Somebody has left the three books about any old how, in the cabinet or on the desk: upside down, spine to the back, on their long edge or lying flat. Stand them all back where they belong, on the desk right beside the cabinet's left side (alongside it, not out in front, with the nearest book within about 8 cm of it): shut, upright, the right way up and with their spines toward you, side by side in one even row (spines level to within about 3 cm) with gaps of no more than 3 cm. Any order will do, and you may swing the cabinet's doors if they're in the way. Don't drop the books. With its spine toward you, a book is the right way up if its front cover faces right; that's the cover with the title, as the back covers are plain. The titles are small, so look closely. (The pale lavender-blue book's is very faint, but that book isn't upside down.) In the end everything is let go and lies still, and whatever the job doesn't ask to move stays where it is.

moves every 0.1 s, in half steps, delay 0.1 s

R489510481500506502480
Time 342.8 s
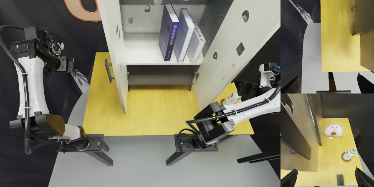C559 R620638348501557582600500498092 L412640371503589546600497500092

R479518465501514504480
R448534443498520500491
R422542432497522492500
R390548450489500477500
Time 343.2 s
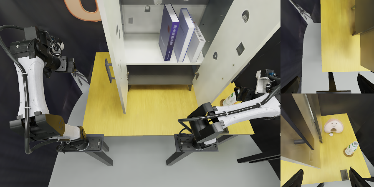C559 R614644342506559581599505488073 L412640371503589546600497500092

R375550473481476462500
R377548488475452467500
R384546494473440479500
R403536499474440500500
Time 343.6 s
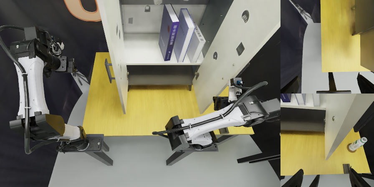C559 R592651337504564576599490504073 L412640371503589546600497500092

R411526502477446509500
R427504510483456510500
R440488520489462510500
R450466533496474503500
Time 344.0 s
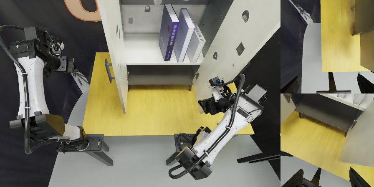C559 R576654338475571565590493542073 L412640371503589546600497500092

R455446542505480495500
R459428554511494494500
R465422565515504494500
R477418598514524498500
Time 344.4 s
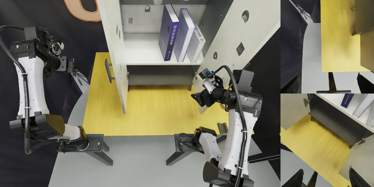C559 R566646346464569563578486560073 L412640371503589546600497500092

R486418623510540503500
R504428647508554511500
R515438657506560515500
R524442658509560519500
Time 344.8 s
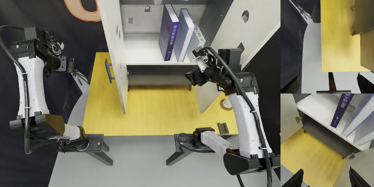C559 R560634368470564571584483551073 L412640371503589546600497500092

R522442661511558523500
R520438649515554524500
R519442641516548526500
R517452611515540522500
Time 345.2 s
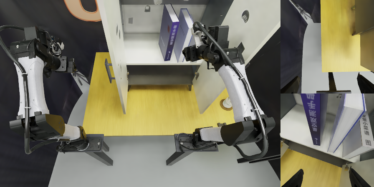C559 R562629395483559579596491527073 L412640371503589546600497500092

R516456587515532520500
R512462547512522513500
R509462523511514509500
R507466509511510505500
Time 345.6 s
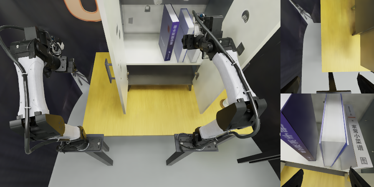C559 R563628408489556582599498514073 L412640371503589546600497500092

R507466507510508503500
R505468505508506503500
R505470505508506501500
R503476504506504501500
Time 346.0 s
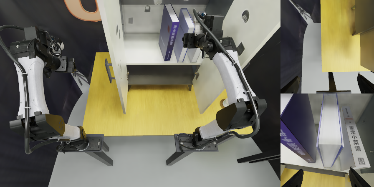C559 R564626409491554583599499512073 L412640371503589546600497500092

R501488504
R498494502
hold
hold
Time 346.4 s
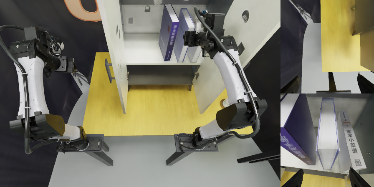C559 R564623409492553585600500510073 L412640371503589546600497500092

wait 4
R498508516
R499516534
R497532551
R497538553
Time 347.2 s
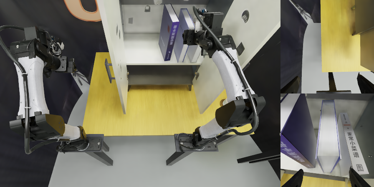C559 R563624413492552585600500510073 L412640371503589546600497500092

R498534547
R499524538
R502516530
R503512524
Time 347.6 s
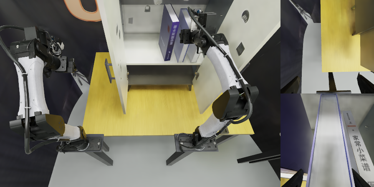C559 R562630421492553585600500510073 L412640371503589546600497500092

R503512520
R504508514
R504508514
R504508514
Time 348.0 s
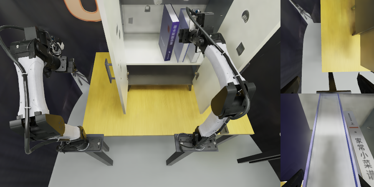C559 R562632424492553585600500510073 L412640371503589546600497500092

R502508516
R502512516
R504508512
R505508507
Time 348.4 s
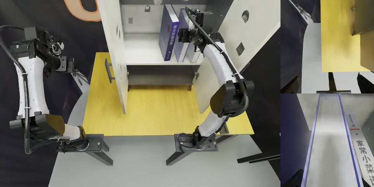C559 R561632426492552585600500510073 L412640371503589546600497500092

R505510505
R505512505
R505512505
R503512504500500498460
R503512504498500498460
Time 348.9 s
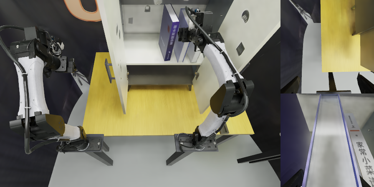C559 R562632427492551586600500510062 L412640371503589546600497500092

R504518501496500499460
R496520499494496501463
R495520497494496503464
R494520499494496503464
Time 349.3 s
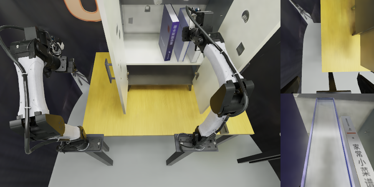C559 R563631428494550587600498508037 L412640371503589546600497500092

R494520497494496503490
R494520497494496503490
R494520497494496503490
R494520497494498501490
R494520497494498501490
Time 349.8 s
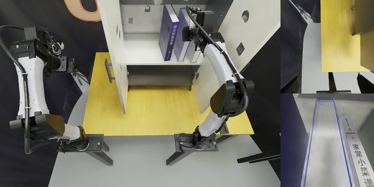C559 R563631428493550587600498509037 L412640371503589546600497500092

R494518497494498501490
R494518499494498501490
R494518499
R496518499
R498498498 L519502489502504500493
R498480498498498500490 L537506477504510499493
R499450492 L570510454508520497500
R500422482 L592510435511526494500
R507410432501496506490 L612516418517534492500
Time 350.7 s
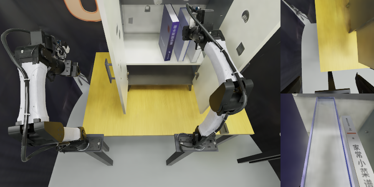C559 R563630428493553584600498509036 L420642366507588547600497492086

R515400387501496510490 L621522409518540487500
R521398344503494508490 L622530403520550483500
R524396317507494505490 L618532401520556481500
R511414315510484501490 L609532410518560481500
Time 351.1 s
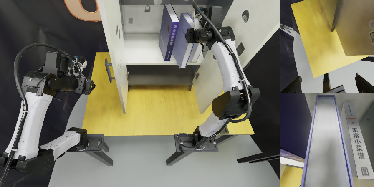C559 R564627411488564576599502514036 L440646351526580553593495463086

R497426319516474496490 L602528416518562481500
R466454337517452492490 L599534430516564486500
R439482351517434490490 L600534432518566487500
R420488386525422493490 L603536438522564487500
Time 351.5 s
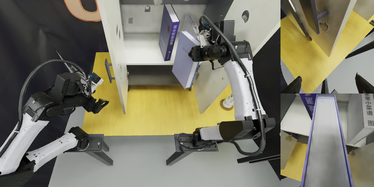C559 R562631382477573565596505528036 L460650337555569548570494429086

R408488400532414496490 L603538438526562486500
R402494406534408499490 L591540443530550486500
R401500413535406505490 L580540447532540486500
R402504418538406511490 L553532462527526490500
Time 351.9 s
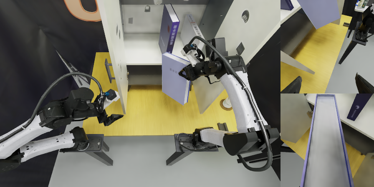C559 R550644366455577546577508563036 L479654325578554532538500407086

R401506425539406517490 L535526477523514493500
R403508422541406523490 L515514494516504496500
R404510420540406527490 L502510502510500501500
R410510415541406533490 L497504506506498501500
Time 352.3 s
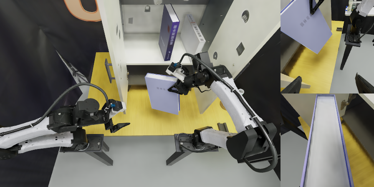C559 R537660355437575521542511590036 L486658321584547529528507404086

R411512413542406539490
R418510418540412545490
R425508421537416547490
R440492433534432546490
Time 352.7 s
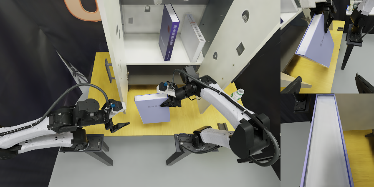C559 R526674341426567494499507600036 L486658321583547530529509405086

R451476448532444544490
R462452471527462539490
R468440488523476535490
R471434498520484532490
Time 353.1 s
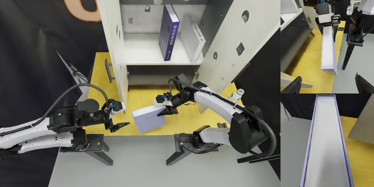C559 R522681333424562480475501597036 L486658321583546530529510405086

R474436502518488530490
R476436501518488528490
R476436501516490528490
R480440499513490524490
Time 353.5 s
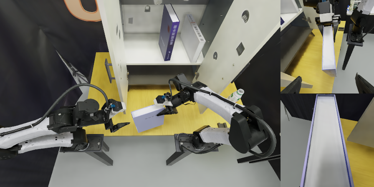C559 R521680333422560480473498596036 L486658321583546530529510405086

R482446500511494521490
R486458504508496515490
R491472505505498509490
R497486505
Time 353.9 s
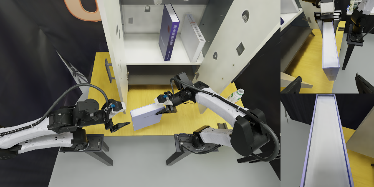C559 R519674333418553480470491595036 L486658321583546530529510405086

R498496502
hold
hold
L514506500498498502500
L528514500497498506500
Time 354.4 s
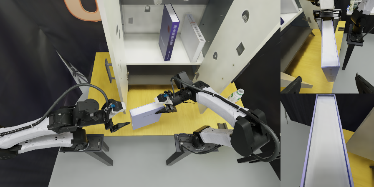C559 R519673333417552479470490595036 L486658321584546530529510405086

L544530510495496509500
L547534518497494506500
L539532517497496505500
L530532514497496505500
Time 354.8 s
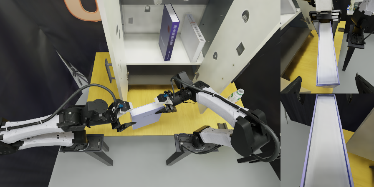C559 R519673333417552480470489595036 L493661323583547530529511405086

L526526513
L520524511
L515522510
L509514507
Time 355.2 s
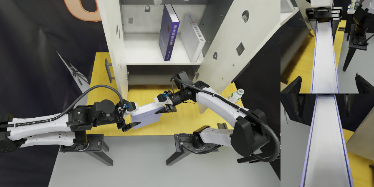C559 R519673333417553480470489595036 L498664324583548530529511405086

L509514507
L511512509
L513516508
L511518509
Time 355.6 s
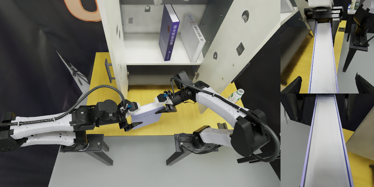C559 R519673333417553480470490595036 L500665325583547530529511405086

L507514507
L501510506
L499508506496498503460
L499506506496498503460
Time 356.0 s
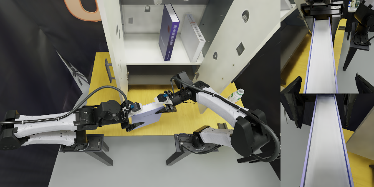C559 R519673333417553480470490595036 L501668325582549530529511405075

L499506506496498501460
L501504506498498500460
L502504498496502501465
L501504496496502501465
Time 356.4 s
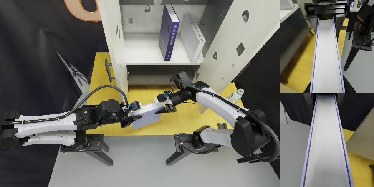C559 R519673333418553480470489595036 L501668326581549532531511405036

L501502496498502500465
L501502496
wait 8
R500500500500500502540
R500500500500500502540
R502506500500500498540
R512536500496504484512 L508464511507496489490
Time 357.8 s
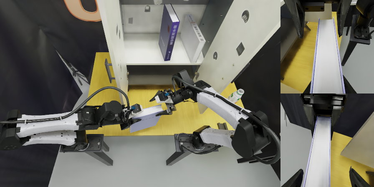C559 R517668333414546479469485594076 L500675324578557526527508404036

R513544504496506482505 L513440520512492482490
R513544504498506482500 L511446519510492485490
R511540505498506484500 L506454515509494489490
R510534503498504486500 L506460513507496491490
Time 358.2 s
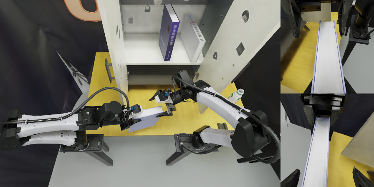C559 R517669333415548479469487594084 L500673324579555527527508404035

R508524501499502490500 L505470507505498491490
R506512499 L503484504
R512500502
R519490505
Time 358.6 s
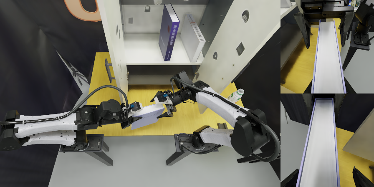C559 R519673333417553479469490595084 L501668325581550530529509405035

R532474514 L486510500499506510490
R539456523509500505500 L474516502500510516490
R547438532515498510500 L447526497498522529490
R551432535520494513500 L432530489497532535490
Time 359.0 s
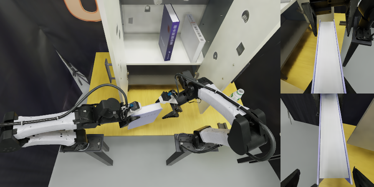C559 R527672333420556478473499596084 L497671327577556530529511405035

R545432563532500512500 L412532480495542539490
R536434590548506512500 L403534473493548539490
R517444611551520507500 L397532474495550539490
R504456617547528502500 L396532478497548539490
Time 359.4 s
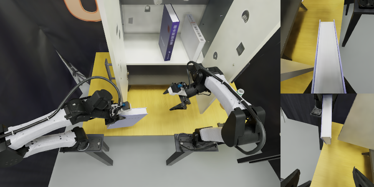C559 R535664343418556488477486596084 L478677328561577519517511402035

R497462611536538499500 L396532490500544542490
R498460605524546501500 L391536503500540546490
R499460595515552506500 L382544524497528551490
R502472589505554509500 L370552540495516555490
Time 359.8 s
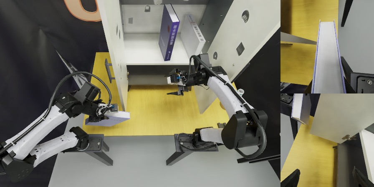C559 R534659363418554520494457590084 L458680330541590514504514401035

R503480580500554514500 L379556561498488545490
R503480580500556518500 L393552571502468532490
R505478578501556524500 L423544583508450513490
R509476578502558528500 L442542581506442501490
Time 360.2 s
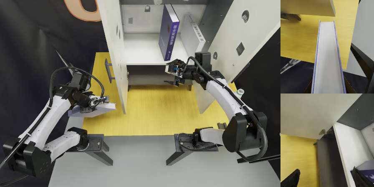C559 R535655379423544547520446582084 L440684347520594527515524404035

R512476575501558534500 L465544582503436490490
R516478574501560540500 L479550584499430480490
R520482574500560546500 L497548595502428471490
R524490573499560551500 L506546602505428465490
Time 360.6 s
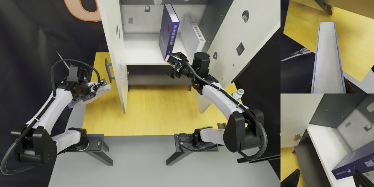C559 R535649392433523571550443566084 L435683369515586548545538419035

R530490571500558557500 L517546607509428460490
R534488568500558561500 L527542609510430458490
R537486562501554566500 L537544608514432454490
R538486557504552570500 L539544608516434451490
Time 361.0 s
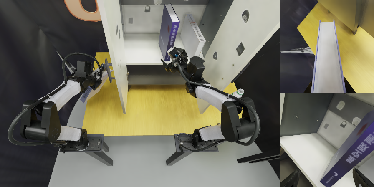C559 R538645403451501587578456544084 L438686393512575566577535446035

R539488549505546570500 L538550602517434449490
R536492544505540568500 L538556598517436447490
R533496532504530558500 L536566586517442449490
R525494523503522548500 L535572576518446451490
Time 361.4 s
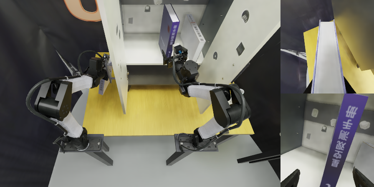C559 R542643411473482595596482524084 L446690414508559580595519477035

R516488514503514534500 L522576545511460462490
R507484507503508522500 L511576521502470473490
R503480504504504514500 L500558500496480486490
R498478502506502511500 L497538492495486495490
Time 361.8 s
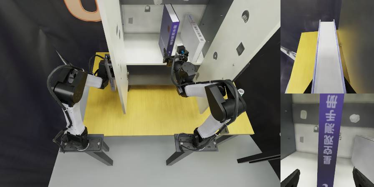C559 R545645413483480597599495516084 L451700423503551586600501495035

R494478501505502509500 L497518492497492496490
R494478501505500507500 L501510494
R494482503505500505500 L503512492
R499482504505500505500 L501514492
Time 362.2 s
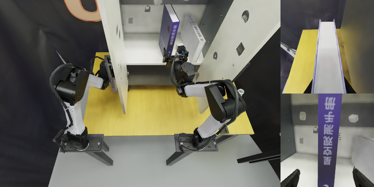C559 R544644412484479597599498516084 L450701424501551586600499499035

R498488502 L501514492
R498494500 L501514492
L499514492
L499514492
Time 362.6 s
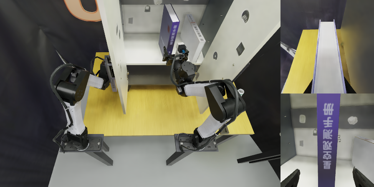C559 R544642413485478596599500515084 L450701424501551586600499500035

L497510492
L499510494
L497508494
L497508494
L497508494
L499508494
L497510492502500502490
L497514492506500503490
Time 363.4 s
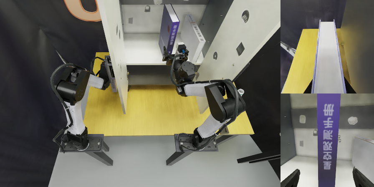C559 R544642413485478596599500515084 L450702423501551586600499500035

L499518492509500505490
L499522490507502505490
L499524490503502506490
L497524492
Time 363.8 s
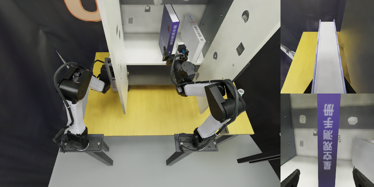C559 R544642413485477596599500515084 L450704423501545589600498500035

L497520494
L499518496
L500518498
L500518498
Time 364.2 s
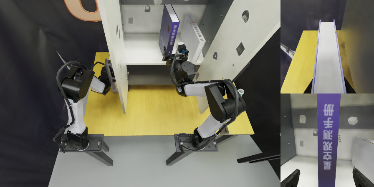C559 R544642413485477596599500515084 L450707422500545589600499500035

L499522496
L497528494
L497534494495502505490
L499532492495502505490
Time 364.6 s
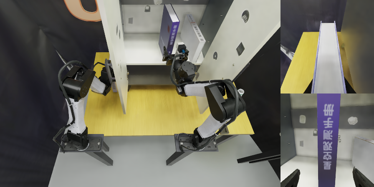C559 R544642413485477596599500515084 L450707423500543591600498501035

L499532490493502505490
L499532490491502505490
L498532488491502505490
L498532488491502505490
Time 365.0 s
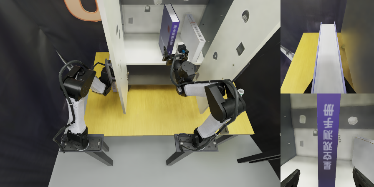C559 R544642413485477596599500515084 L450707423500542591600498501035

L498532488491502505490
L499532490490502503490
L500500500500500500490
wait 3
R498492518 L500502500500500500514
R495486535502498498500 L500502500500500500511
R492484560 L500502500500500500509
R490492574 L501508496
R494494574 L502502482
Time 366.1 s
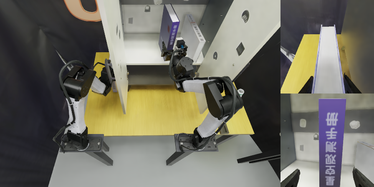C559 R542638419484475596599500516084 L450706424499540592600498501046

R499494565 L502496467
R503500550 L502488453
R505506538 L499474452
R508510529 L498466458
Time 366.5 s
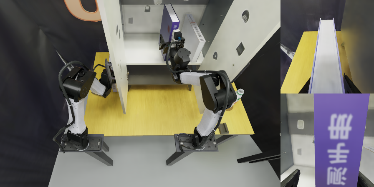C559 R540635428484475595599500516084 L451707419500542591600500500046

R507510523 L497472464
R510512517 L498480468
R510514511 L496484472
R512516511 L496486474
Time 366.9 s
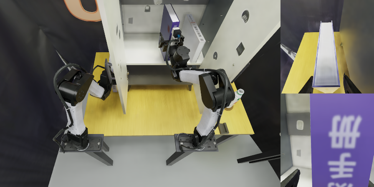C559 R539634431484475595599500517084 L451703415500541591600500500046

R512516511 L496486474
R512516511 L496484474
R509512507 L496484474
R505506503 L497486480
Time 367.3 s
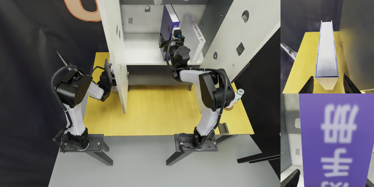C559 R540636432484476596599499516084 L451702412500541591600500500046

R500502502500500500460 L498490486
R500502500500500500460 L496494488
R500502500500500500460 L496496488
R500500500500500500460 L496494488
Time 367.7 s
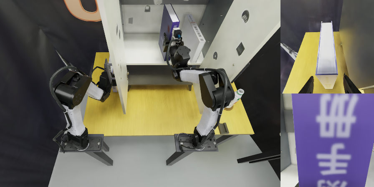C559 R541636432484477596599499516042 L451701411500541591600500500046

R498500498500500500463 L497494490
R498500498500500500463 L499494494
R498500498500500500463 L499496496
L499500496
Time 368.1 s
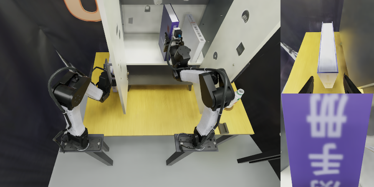C559 R541636432484477596599499516038 L451701410500541591600499501046

hold
hold
hold
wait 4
R500484500 L491510479492498499540
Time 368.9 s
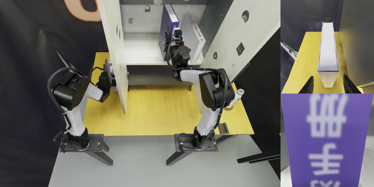C559 R541636432484477596599499516038 L450700410500541591600499501046

R500468500 L482518460485498496540
R501444496499500504490 L470528425479494491519
R504422487499498510490 L462534402472490486500
R515418460496496531490 L461540376468484484500
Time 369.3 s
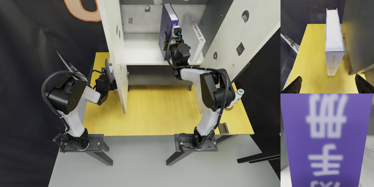C559 R540636433484481597599499516038 L447705400498551586600499503085

R525412434495496551490 L466536365467480482500
R533416415494496572490 L481528361470480488500
R533420405495498583490 L492518366475480493500
R531424401496498589490 L510504378484486500500
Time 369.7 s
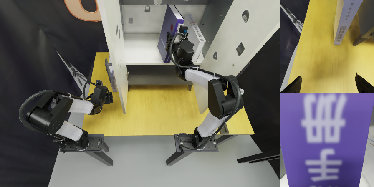C559 R544634427487492599597518514038 L442712374495571570600498509085

R531426401499500593490 L521496388491490505500
R531428399501500595490 L535488402499496508500
R533426401505502596490 L543482413507500507500
R536420406508506592490 L565464431519500489500
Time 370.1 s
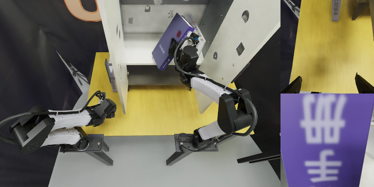C559 R548636414490503599584554507038 L447714350493579561600507502085

R536414412512508589490 L591446445530500470500
R530416427516508576490 L613424470539490444500
R526422440519506564490 L617416482543482428500
R518430457518504546490 L610410495542476420500
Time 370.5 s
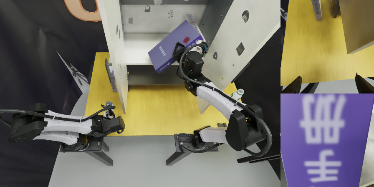C559 R552634404494505600562579500038 L461708338509572569600495493085

R514436468518504532490 L607408502539474418500
R511436474519502524490 L602406510536470420500
R509434477519502520490 L601402513534470423500
R509432477521502517490 L601400518530468423500
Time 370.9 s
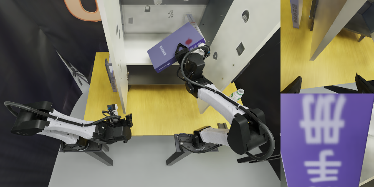C559 R553634402495506600554584498038 L481695336530550581588453497085

R509430477520502515490 L600398523526468426500
R507436479520502513490 L597400529521466429500
R506452487514500510490 L591404532517468431500
R501476496507500505490 L586408539511468432500
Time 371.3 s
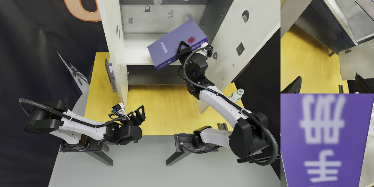C559 R554628399495499600549587504038 L499680338536525590557418500085

R498494502 L579414548507470434500
R498496502 L571418563505472433500
R498496502 L566424572505476431500
R498496502 L555430581505482435500
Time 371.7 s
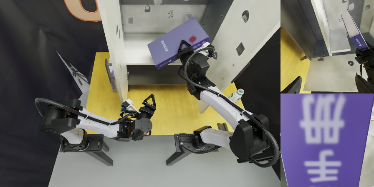C559 R554626399496497600547588505038 L514664344531507595514401503085

R498496502 L548434588507486436500
R498496502 L540436589510492440500
R498496502 L540442587513498446500
R498496502 L534456570512502458500
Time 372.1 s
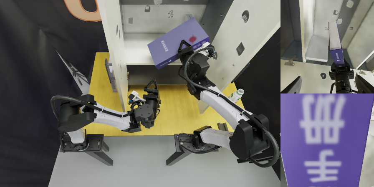C559 R554626399496497600547588505038 L519650358520492598471404498085

R498496502 L532468556514506468500
R498496502 L527484535510506485500
R498496502 L525496521505506495500
R498496502 L520502513
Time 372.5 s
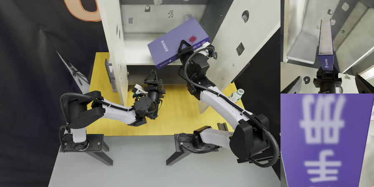C559 R554626399496497600547588505038 L521645365518483597455411493085

L518502514
L518502514
L516502514
L514504510
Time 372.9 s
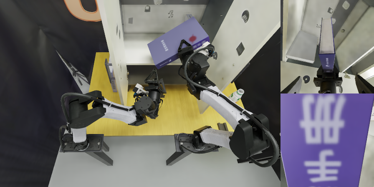C559 R554626399496497600547588505038 L522645366519483597454411493085

L509502505
L504500501
hold
hold
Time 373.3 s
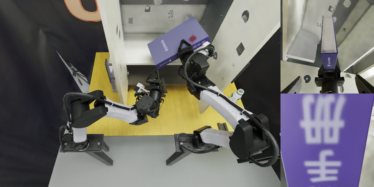C559 R554626399496497600547588505038 L524645367520482596454411493085

hold
L499496520502502500500
L499494540504506499500
L504490562504506499500
L515488563502508500500
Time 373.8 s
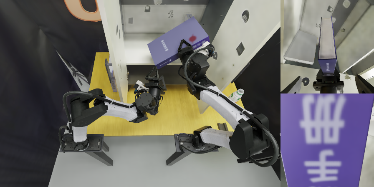C559 R554626399496497600547588505038 L523644372520481596454411492085

L519486554502510500500
L516490528502508498500
L515492522502506498500
L515498522
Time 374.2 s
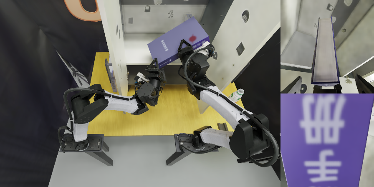C559 R554626399496497600547588505038 L524642380522480596454412492085

L512498527
L507498523
L508498513
L508498511
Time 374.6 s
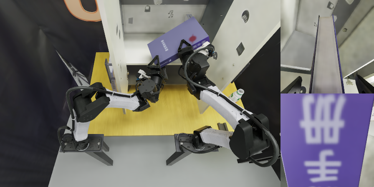C559 R554626399496497600547588505038 L526641385522480595454412492085

L508500513
L506500515
L504500518
L504500514
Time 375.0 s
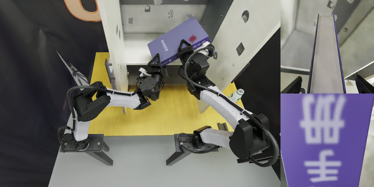C559 R554626399496497600547588505038 L527641387523480595454412492085

L503500508
L502502502
L502504500498502502460
L502504500498500502460
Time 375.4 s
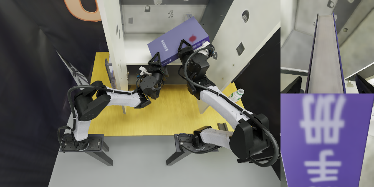C559 R554626399496497600547588505038 L527641388523480595453412492075

L500502500500500500460
L500500500500500500460
L500500500500500500463
L500500500500500500463
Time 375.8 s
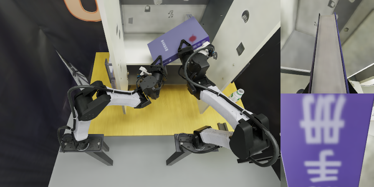C559 R554626399496497600547588505038 L527641388523480595454411493038

L500500500500500500463
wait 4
R500500500500500500540
R500500500500500500540
R500506500498500498539
R500524502493500495509 L496490499
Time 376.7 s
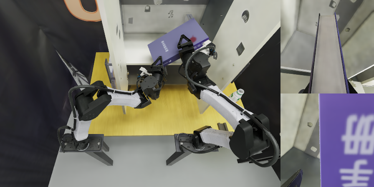C559 R554623399496493600546589508078 L528643389524481595455411494038

R500524502493500495500 L495486497
R500524502494500497500 L495484497
R500524502494500497500 L495484497
R500522502494500497500 L495486497
R500522502494500497500 L495486497
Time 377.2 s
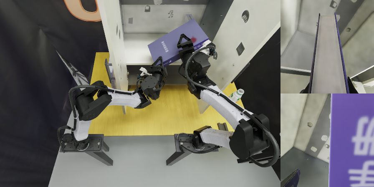C559 R554623399496493600546589508084 L528643389524482595456411494038

R500520500495500497500 L495486497
R500518484 L495486497
R502518467 L495486497
R502520443 L497486496
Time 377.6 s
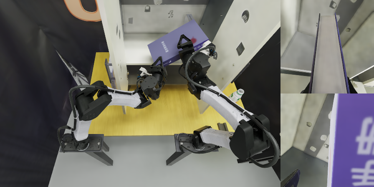C559 R554623398496494600546588507084 L528643389524482595457410494038

R498520428 L498486498
R504516411495502493485 L498486498
R513512401494506487485 L498488498
R531484433493510465493 L498490498
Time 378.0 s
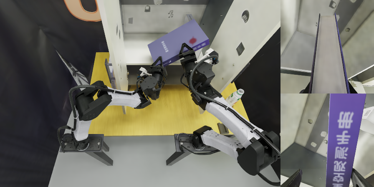C559 R554624384494496600548588506074 L528643389524481595456411493038

R548462469490516445500 L498490498
R555448503486518429500 L498488498
R559434516486514423500 L498488498
R560428528483510420500 L498488498
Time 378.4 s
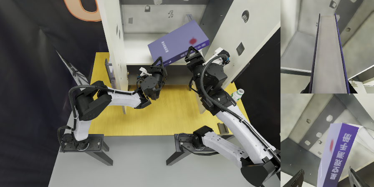C559 R562617377500503600569572498070 L528643389524482595457410493038

R555428537479504420500 L498488498
R548434556478494426500 L501484478498504498490
R542440571479488434500 L504482457492508501490
R526460571481482452500 L507480418485516506490
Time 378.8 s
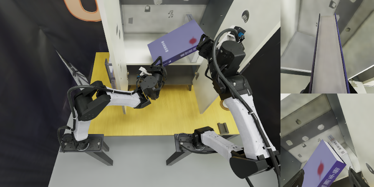C559 R574604383511512599590541485070 L527642388524483596458409494038

R511480565485478464500 L516478383481524509490
R497494541489482479494 L516484363480530515490
R493498521494486489494 L511492359481532521490
R491504511495492495500 L496506369481530527490
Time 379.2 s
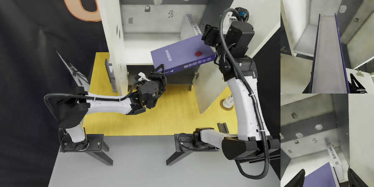C559 R578599392507518598597523489066 L528639369538498592471405510038

R497506510 L487518379482528533490
R499508510 L478526384483530537490
R499510510 L471528389485530536490
R501510510 L457528395487532536490
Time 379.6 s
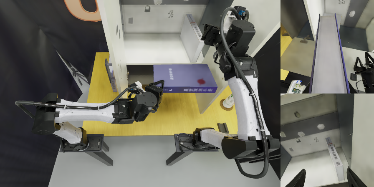C559 R577599392505518598597521491065 L525642347554519582500403523038

R503504506 L450526400487534538490
L433530410485536538490
L424532417483536539490
R493512511494500497500 L411538427475536538490
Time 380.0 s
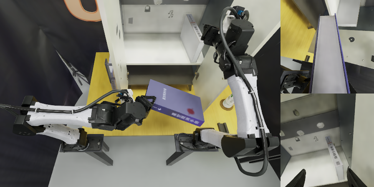C559 R577600393505520598597521491065 L513646329564543564531410529038

R489526524487500494500 L404546434467536537490
R482550547474500487500 L401556441456532536490
R476566562467498482500 L403564443449528537490
R485580581461496479500 L397578457447514542490
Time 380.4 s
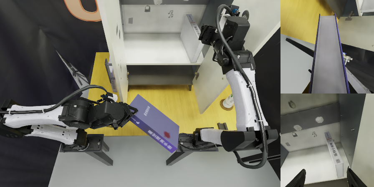C559 R575605398504530595598517490065 L491653318563568539557426537038

R498590591459494479500 L392586466446506546490
R514584585463494481500 L391588497462496548490
R522576576468494484500 L386592524477494552490
R527552553478498489500 L395584559499496555490
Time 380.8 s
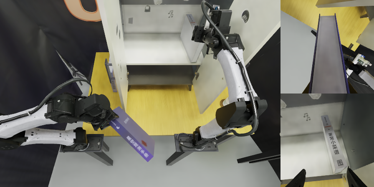C559 R575621412506553585599504490065 L470663316545587521568451555038

R525536539487498492500 L398578581514502557490
R515518520493498495500 L402568598522510558490
R507506509 L400564609526514561490
L406554622531520562490
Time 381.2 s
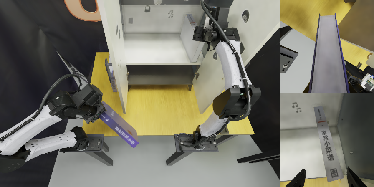C559 R579627418508559580600499490065 L453672330525591532570460559038

L408550626531524562490
R498504502 L415548633527528567490
R498504502 L421546644526530569490
R498504502 L430540653524532571490
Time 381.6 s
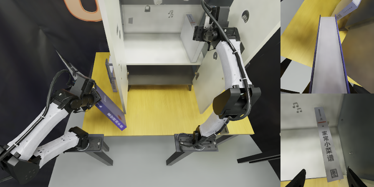C559 R579627419508559580600499491065 L442675354511583554579460546038

R500504502 L435548642516534574490
L443560633508534574490
L449568628506532572490
L458572623505530566490
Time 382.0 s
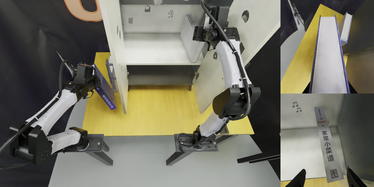C559 R579627419508559580600499491065 L436676382498569572592473528038

L468576617506528558490
L481586612504526548490
L493590608507526537490
L502600591504526528490
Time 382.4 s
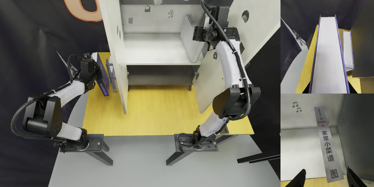C559 R579628419508559580600499491065 L433680405495555583599489513038

L511600577503526522490
L509596551498520516490
L506592531496514515490
L500572514491506511490
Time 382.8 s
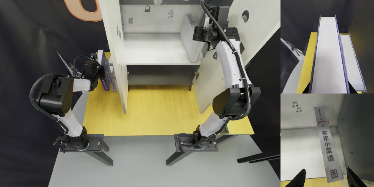C559 R579628419508559580600499491065 L436691417502548588600494501038

L495554505491502511490
L490544499489500512490
L490544499491500511490
L490542499491500511490
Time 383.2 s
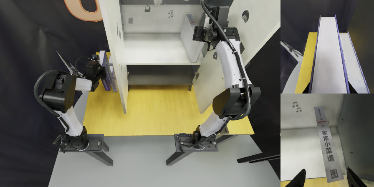C559 R579628419508559580600499491065 L437693418504548588600495499038

L490544499491500509490
L490540497491498509490
L492526499493498507490
L494508501
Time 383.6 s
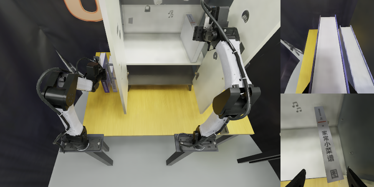C559 R579628419508559580600499491065 L436698418503551586600498498038

L494498501
L496498503
hold
hold
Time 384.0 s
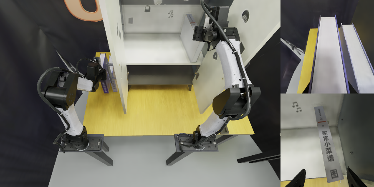C559 R579628419508559580600499491065 L435699418501551586600499499038

hold
L500496502
L500496502
L501496504
L503500504506500499490
L505502503510498499490
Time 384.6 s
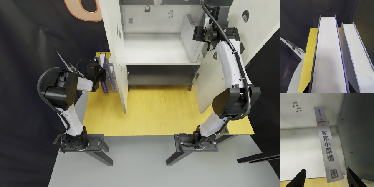C559 R579628419508559580600499491065 L435699418501551586600500499038

L506508501512498498490
L507520491510498499490
L505538481
L505548477
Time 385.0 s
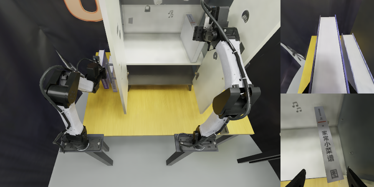C559 R579628419508559580600499491065 L435696421500542591600499501038

L507544477492502501490
L510534483
L510528485
L510526485
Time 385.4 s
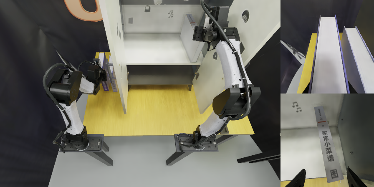C559 R579628419508559580600499491065 L434701420499543590600500501038

L510532483
L507536481
L509532481494502499490
L509526481494502499490
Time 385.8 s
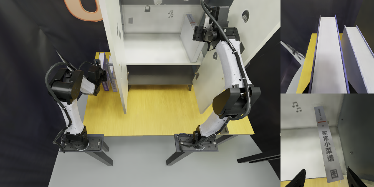C559 R579628419508559580600499491065 L434703420499542591600499501038

L508520483
L510518483
L510518483
L508516485
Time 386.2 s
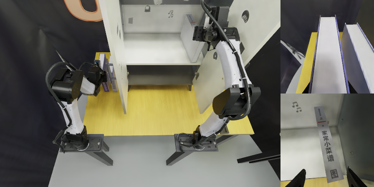C559 R579628419508559580600499491065 L434704420499543590600500501038

L509516489
L507516489
L507516491
L500500500500500500490
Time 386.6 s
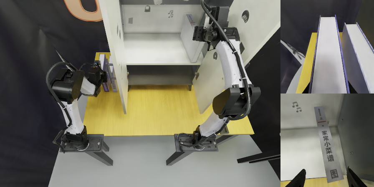C559 R579628419508560580600499491065 L435704419499542591600500502038

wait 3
L506496501
L510490503498500498490
L512492502495500497490
L513492504
L511494507
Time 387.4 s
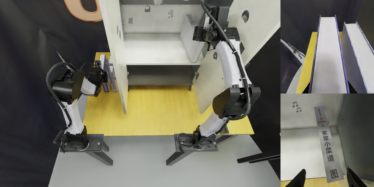C559 R579628419508560580600499491065 L435704419497543590600500503038

L507498505
L507500505
L507504505
L507504505
L507504505
L507504505
L507504505
L507504505
L507504505
L507504505
L507502505
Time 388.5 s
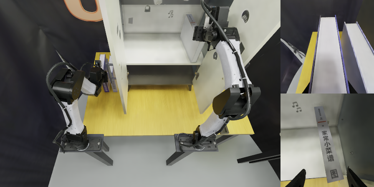C559 R579628419508560580600499491065 L435704419497543590600501503038

L506502503
L506502501
L506502501
L506502499
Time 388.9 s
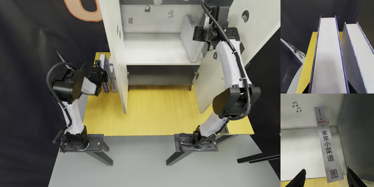C559 R579628419508560580600499491065 L435704420497543590600501503038

L506490499
L504478499
L505474495
L506468487
L505468489
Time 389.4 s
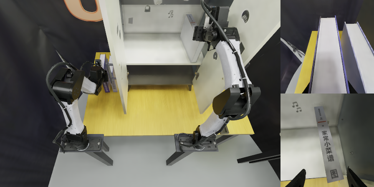C559 R579628419508560580600499491065 L436704420497545589600499504038

L503470490
L501472492505504503490
L501472492505504503490
L501472492505504503490
L501472492505504505490
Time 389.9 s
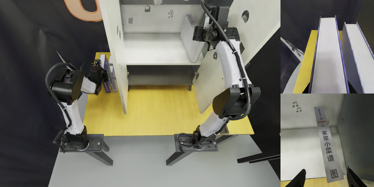C559 R579628419508560580600499491065 L436703420498546589600497504038

L499474494505504505490
L494476499507500507490
L488476504507498507490
L487478506507496507490
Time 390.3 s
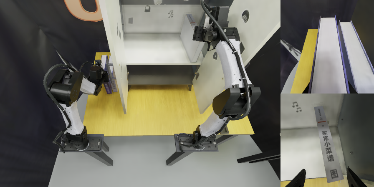C559 R579628419508560580600499491065 L438703418502547588600496500038

L487478508507494507490
L487480508507494505490
L487484508505494503490
L489488506504494501490
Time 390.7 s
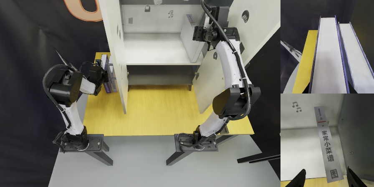C559 R579628419508560580600499491065 L438702418502546589600498499038

L493490505
L495494505
L497494505
L499496504
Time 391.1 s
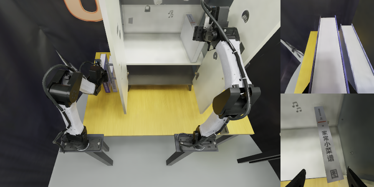C559 R579628419508560580600499491065 L437701418499545589600499501038

L501496504
L501496504
R507518509 L501500504
R515534518500504500500 L501504504
R514556528 L503508504
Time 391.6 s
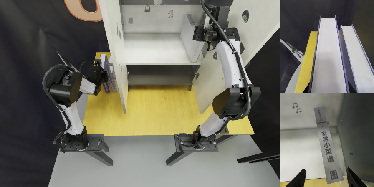C559 R580628420508559581600499491065 L437700418499545589600499501038

R508564531 L502516502
R504564530 L500522500
R502544518 L500524498
R502534514 L501530496494502501490
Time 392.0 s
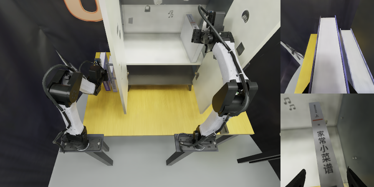C559 R581636425509559580599499490065 L437699419500542591600498501038

R502528516 L501532496494502501490
R502532516 L501536496492502501490
R502536514 L501542494490502501490
R501528508 L501544492490502501490
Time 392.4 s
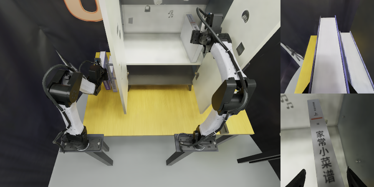C559 R581640427509559580599499490065 L437698420500540591600498501038

R501522508 L501546492490502501490
R501522510 L501548492488502502490
R501526510 L501552490488502502490
R501530510 L501554490488502502490
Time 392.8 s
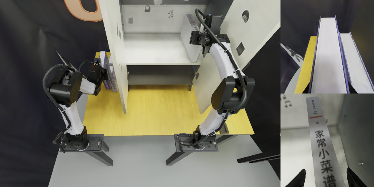C559 R581642429509559581599499490065 L437698420500540592600497501038

R501524506 L501552490488502502490
R501518504 L501550490488502502490
R502512502 L501548490488502502490
R502512502 L501546490488502502490
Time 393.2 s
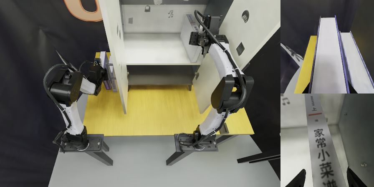C559 R581644430509559580599499490065 L437698420500540592600498501038

R500512502 L501546490488502502490
R500512502498500500460 L501540490488502502490
R500510500498500500460 L501526492492502501490
R498508500498500500460 L501514494
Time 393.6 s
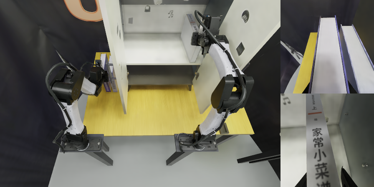C559 R581644430507559580600500491041 L437703419500543590600498501038

R508510497498506498465 L501508496
R506510497498504498465 L501506496
R506510497498504498465 L499506496
R506508497 L500504498
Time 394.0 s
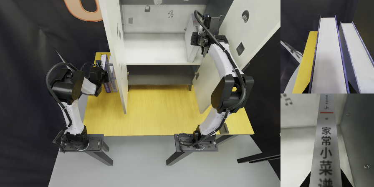C559 R580644430507559581600500492036 L437704419500544590600498501038

R506508497
R506510497
R506510497
R506510497
R506510497
R506510497
R506510497
R504490497 L500504498500498500514
R502472498498502500490 L500506498500500500508
R493444491498498498490 L500506498500500500507
R486418484501496496490 L499522490490500501500
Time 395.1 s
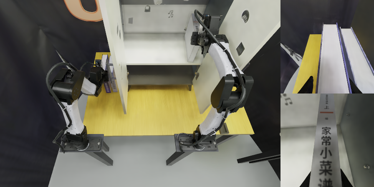C559 R580643430507560579600500492036 L438701420501540592600497500047

R460404447503486490490 L498514474490500501500
R438394418504476485490 L498504458490500501500
R413386383505464479490 L499492432490500501500
R398376358509456479490 L499484415490500501500
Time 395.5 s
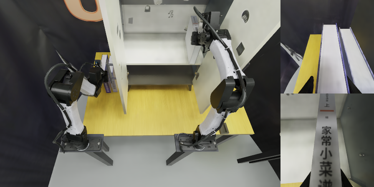C559 R577640422508568573600494495035 L437700417501540592600498500046

R393382349513448480490 L500490409479500493500
R399388348518446483490 L502500413468500486500
R410398345518444485490 L502506425460498475500
R416408342518444487490 L506510437457496467500
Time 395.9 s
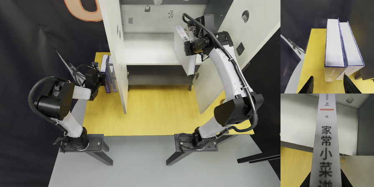C559 R561635397498576565596484522036 L436695404501550587600496501046

R420432343516440488490 L510510442454494462500
R424450345515438490490 L510494454456490460500
R431482348507436489490 L510480454456486458540
R434504354500434488490 L509478448452484456540
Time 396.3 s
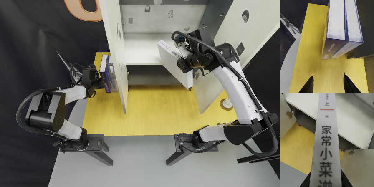C559 R548635371485580558582477552036 L436697393507572569598484507056

R433520364497432490490 L510476438449478454518
R434528370495432495490 L511474434447476455500
R433538376494432499490 L514470425444472457500
R431546378490434501490 L513468419440470458500
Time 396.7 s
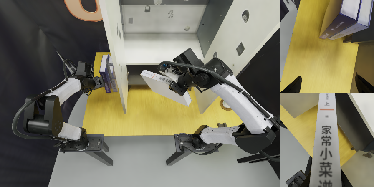C559 R537647348477589540554478581036 L435695382515588545592471525085

R422552386491438505490 L516468413436466460500
R413554393489442510490 L518472411434464463500
R398556407492456517490 L524484410431464465500
R390560418493468521490 L526492408427464468500
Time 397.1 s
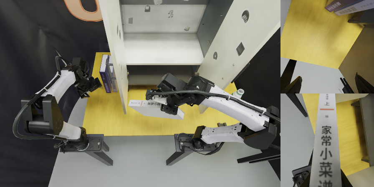C559 R526663330473594522522483596036 L436690367525595516582470550085

R377566438495488525490 L531500413429466471500
R374566451498502527490 L531502419432468473500
R374560467502516532490 L530500435443474480500
R378554482509528535490 L525498448451478482500
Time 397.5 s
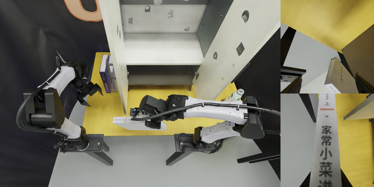C559 R506681319463592516512487598036 L439690353536592487570482569085

R387544501514538541490 L520496469468484488500
R393536515516544542490 L513494480477488491500
R403526525518548546490 L508494485483490494500
R407520531521552550490 L506494485485492496500
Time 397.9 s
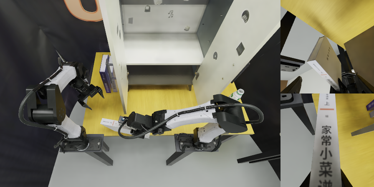C559 R489698317453584526528486595036 L441690350541589479566487574085

R418508535521552550490 L506494485485492496500
R428498538521552550490 L506494485485492496500
R445482538518544546490 L505498489490494497500
R454468533518538542490 L503498494494496499500
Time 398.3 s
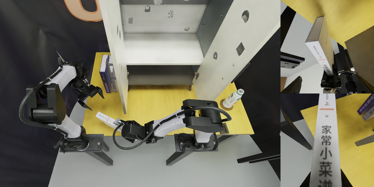C559 R478710320446572543549487586036 L441690349543587476564489576085

R465452525514528532490 L501498496
R468442518512520527490
R469436512511514525490
R467434511511510523490
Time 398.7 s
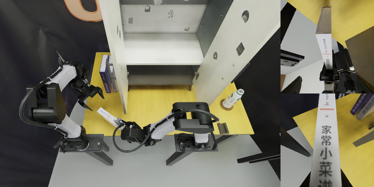C559 R477714322446568550558487580036 L442690348544586475563491577085

R467434509509508523490
R467436509509508523490
R469440508509508521490
R473446508506506517490
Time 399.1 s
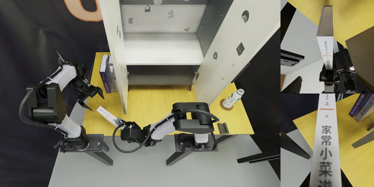C559 R476712323445565552560487579036 L442690348544586475563491577085

R475452507504504516490
R478458505502502514490
R484468502501502510490
R492484499
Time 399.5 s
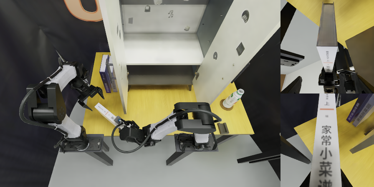C559 R474707324443560555563489577036 L442690348544586475563491577085

hold
R502506498
R502506498
R502506498
R502506498 L508512497503502506500
R502506498 L515524494506502511500
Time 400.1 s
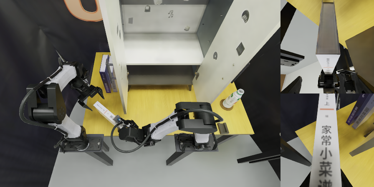C559 R473705324442559556564490576036 L442690348544586475563491577085

R502506498 L522542485503502510500
R502506498 L522550471499500508500
R502504498 L518548469497498506500
R502504498 L514540472497498505500
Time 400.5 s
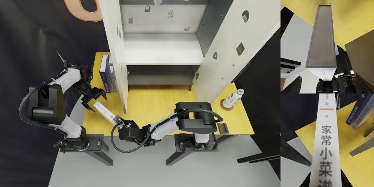C559 R473705324442559556564490576036 L445696348541588477564490576085

R500504498 L513532476
R500504498 L511528478
L511524480
L507518481
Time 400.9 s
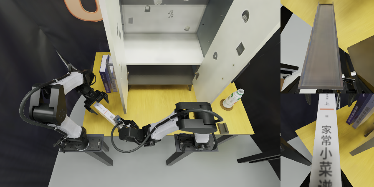C559 R473705324442559556563490577036 L447700347540589477563491577085

L507518481
L509520481
L511524478
L511524478
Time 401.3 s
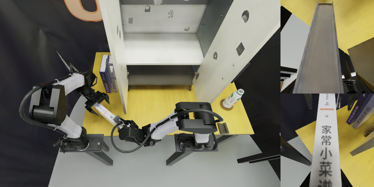C559 R473705324442559556563490577036 L448703346540589478563491577085

L507518481
L505512481
L504510483496502501460
L504510483496502501460
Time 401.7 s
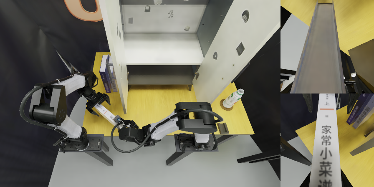C559 R473705324442559556563490577036 L448704346540589478563491577075

L504510483496502501460
L506510483496502501460
L507506489498502500466
L507506489498502500466
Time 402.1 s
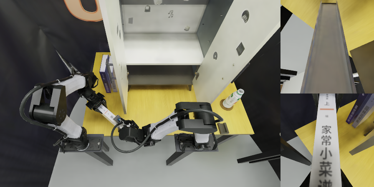C559 R473706324443560556564490576036 L448705345539589477563492577035

L505504489498500500466
L505502489
L505502491
L505502491
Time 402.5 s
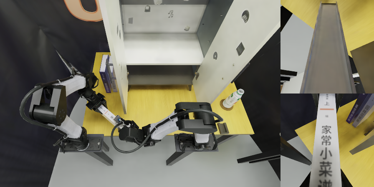C559 R473706323443560556564490576036 L448705345539589477563492577036

L505500491
L505500491
L505500491
L505502491
R496498501 L505500491
R498498500502498500540 L505500491
R496498501502498500540 L505500491
R502504500501496496540 L505498495
R518526496498496488512 L508490499499498494490
R520532495496496488506 L510488501499498492490
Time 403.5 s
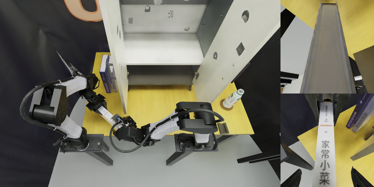C559 R470701324440555557565492576081 L447707344535591477564494576035

R520530495496496488500 L510490501499498492490
R518528496497496490500 L510490503501498492490
R514524496497496492500 L509492505501500494490
R508516497 L505492505
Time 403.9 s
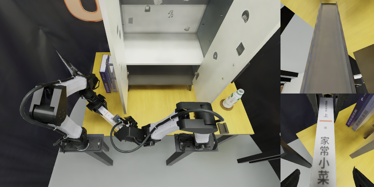C559 R472703324441557557564490576084 L448706343537590476564494577035

R504510499 L503494506
R511500492 L501496508
R520492483 L501496508
R529476474 L491492521512504500490
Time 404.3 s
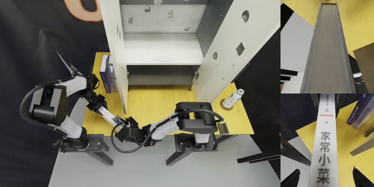C559 R474706323442560555562489577084 L449706343538589475564494577035

R528456466499502506500 L482488531521508503490
R535442461499506508500 L463478552536516511490
R541440460499508508500 L445472570549522518490
R538444465499510510500 L428464593560528528490
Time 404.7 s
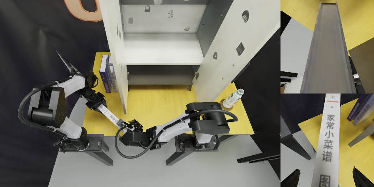C559 R480702316443563553559487579084 L447703347537591483567486573035

R529450474500510512500 L417460604567532535490
R517466490500510512500 L410458609568532541490
R508480501501510510500 L406456614569532547490
R505488505501508508500 L405458614566530554490
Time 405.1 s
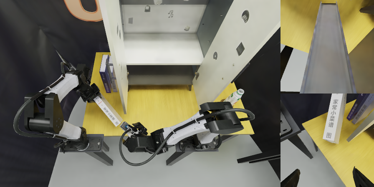C559 R485696311442562553560489579084 L437697362526596511578472557035

R503490504503508506500 L403458614565530560490
R503488504503506506500 L401466616561528564490
R501488504503506506500 L401472616560526569490
R501488504501504506500 L412490607554522567490
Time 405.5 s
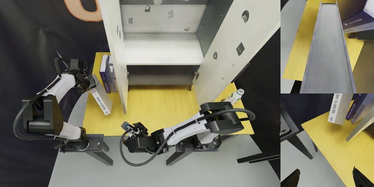C559 R485696312443562554562489578084 L428691382511590543591473533035

R498492502 L424514593543518565490
R498494500 L442536579536514554490
L458536576534512544490
L472534573535510534490
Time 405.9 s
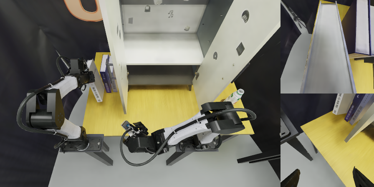C559 R485695312442560555563490577084 L422692399501575567598487513035

L479534569534506530490
L488540560534506524490
L495544551531504520490
L499546538528504516490
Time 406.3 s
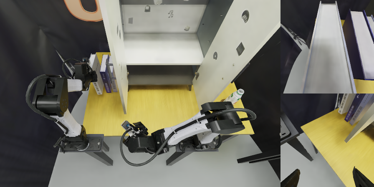C559 R485694312442560555563490577084 L422699411502559580600493502035

L504544530526502515490
L500540518520500511490
L495536511514496510490
L487516506510492511490
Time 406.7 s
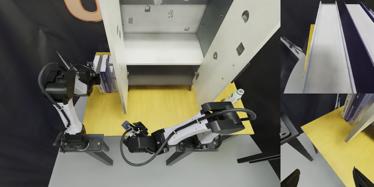C559 R485694312442560555563490577084 L425709416507551586600495495035

L485498506509490509490
L483482508511490509490
L483482508511490509490
L483482508511490509490
L483484508511490509490
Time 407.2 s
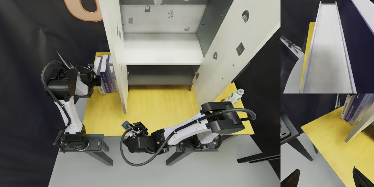C559 R485694312442560555563490577084 L426712416507551585600495494035

L483486506509490509490
L484490504507490507490
L484496500503490506490
L486498500501492504490
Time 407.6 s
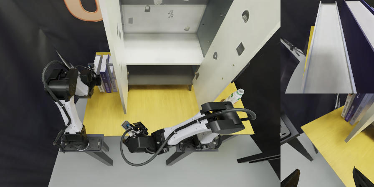C559 R485694312442560555563490577084 L425710416505548588600497496035

L492498501
hold
hold
hold
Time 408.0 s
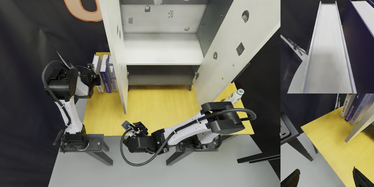C559 R485694312442560555563490577084 L424710416502548588600499499035

hold
L503504504
L503510506
L505514507498502498490
L503514508
L503510510
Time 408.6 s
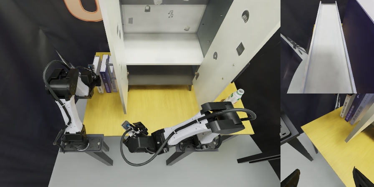C559 R485694312442560555563491577084 L424712416502549587600499499035

L504510512
L503514510
L503518510
L503522508
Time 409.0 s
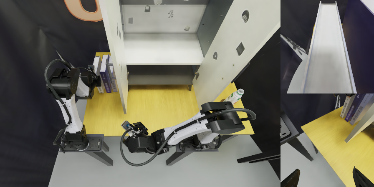C559 R485694312442560555563491577084 L424713416502548588600499499035

L503520506
L503520504
L502520502
L502520502
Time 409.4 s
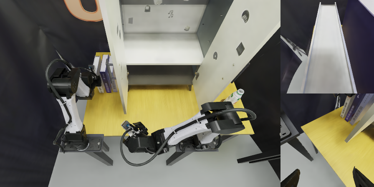C559 R485694312442560555563491577084 L424713417502547588600499498035

L502520502
L502520500
L500500500500500500490
hold
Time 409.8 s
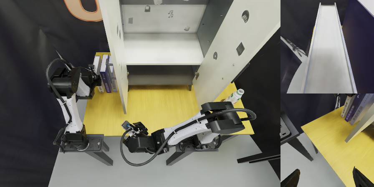C559 R485694312442560555563491577084 L424713418502546589600499498035

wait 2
L500502500500500500514
L498500500500500500507
L498502500500500500506
L499512492
L498506474
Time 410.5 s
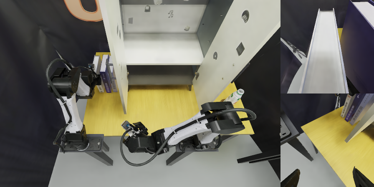C559 R485694312442560555563491577084 L424712419502544590600499499043

L499496460
L497484434
L498462424
L498442411
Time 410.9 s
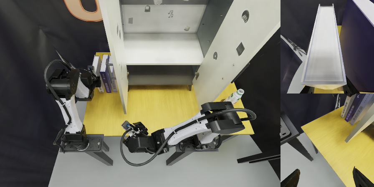C559 R485694312442560555563491577084 L424711413502545589600499499043

L499432403496500501500
L498426409498500500540
L499424421502500500540
L500444439502500500521
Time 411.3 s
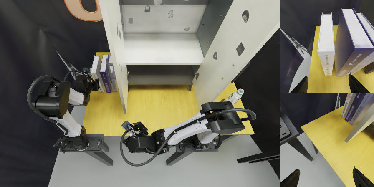C559 R485694312442560555563491577084 L424698399502547588600499499073

L499464450
L499490466
L501508476
L500518482
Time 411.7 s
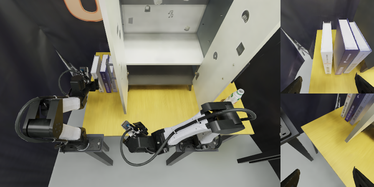C559 R485694312442560555563491577084 L424690394502544590600499499084

L500520482
L500520482
L500520482
L500512488
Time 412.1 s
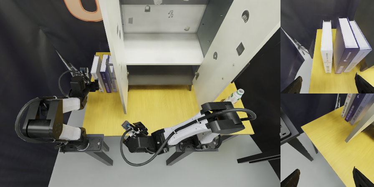C559 R485694312442560555563491577084 L424691393502545589600499499084

L501504494
hold
hold
hold
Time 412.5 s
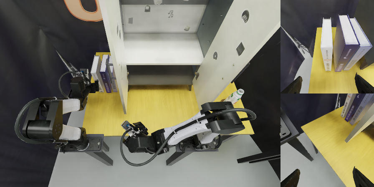C559 R485694312442560555563491577084 L424692392502546589600499499084

hold
hold
hold
hold
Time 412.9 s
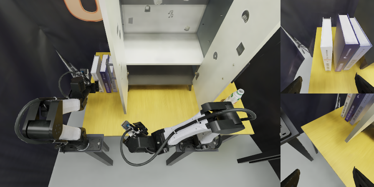C559 R485694312442560555563491577084 L424692392502546589600499499084

hold
hold
hold
hold
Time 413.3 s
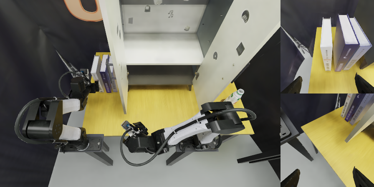C559 R485694312442560555563491577085 L424692392502546589600499499084

hold
hold
hold
hold
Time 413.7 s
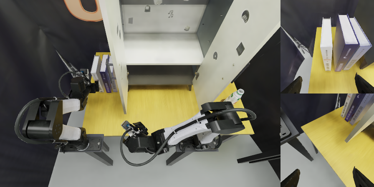C559 R485694312442560555563491577085 L424692392502546589600499499084

done
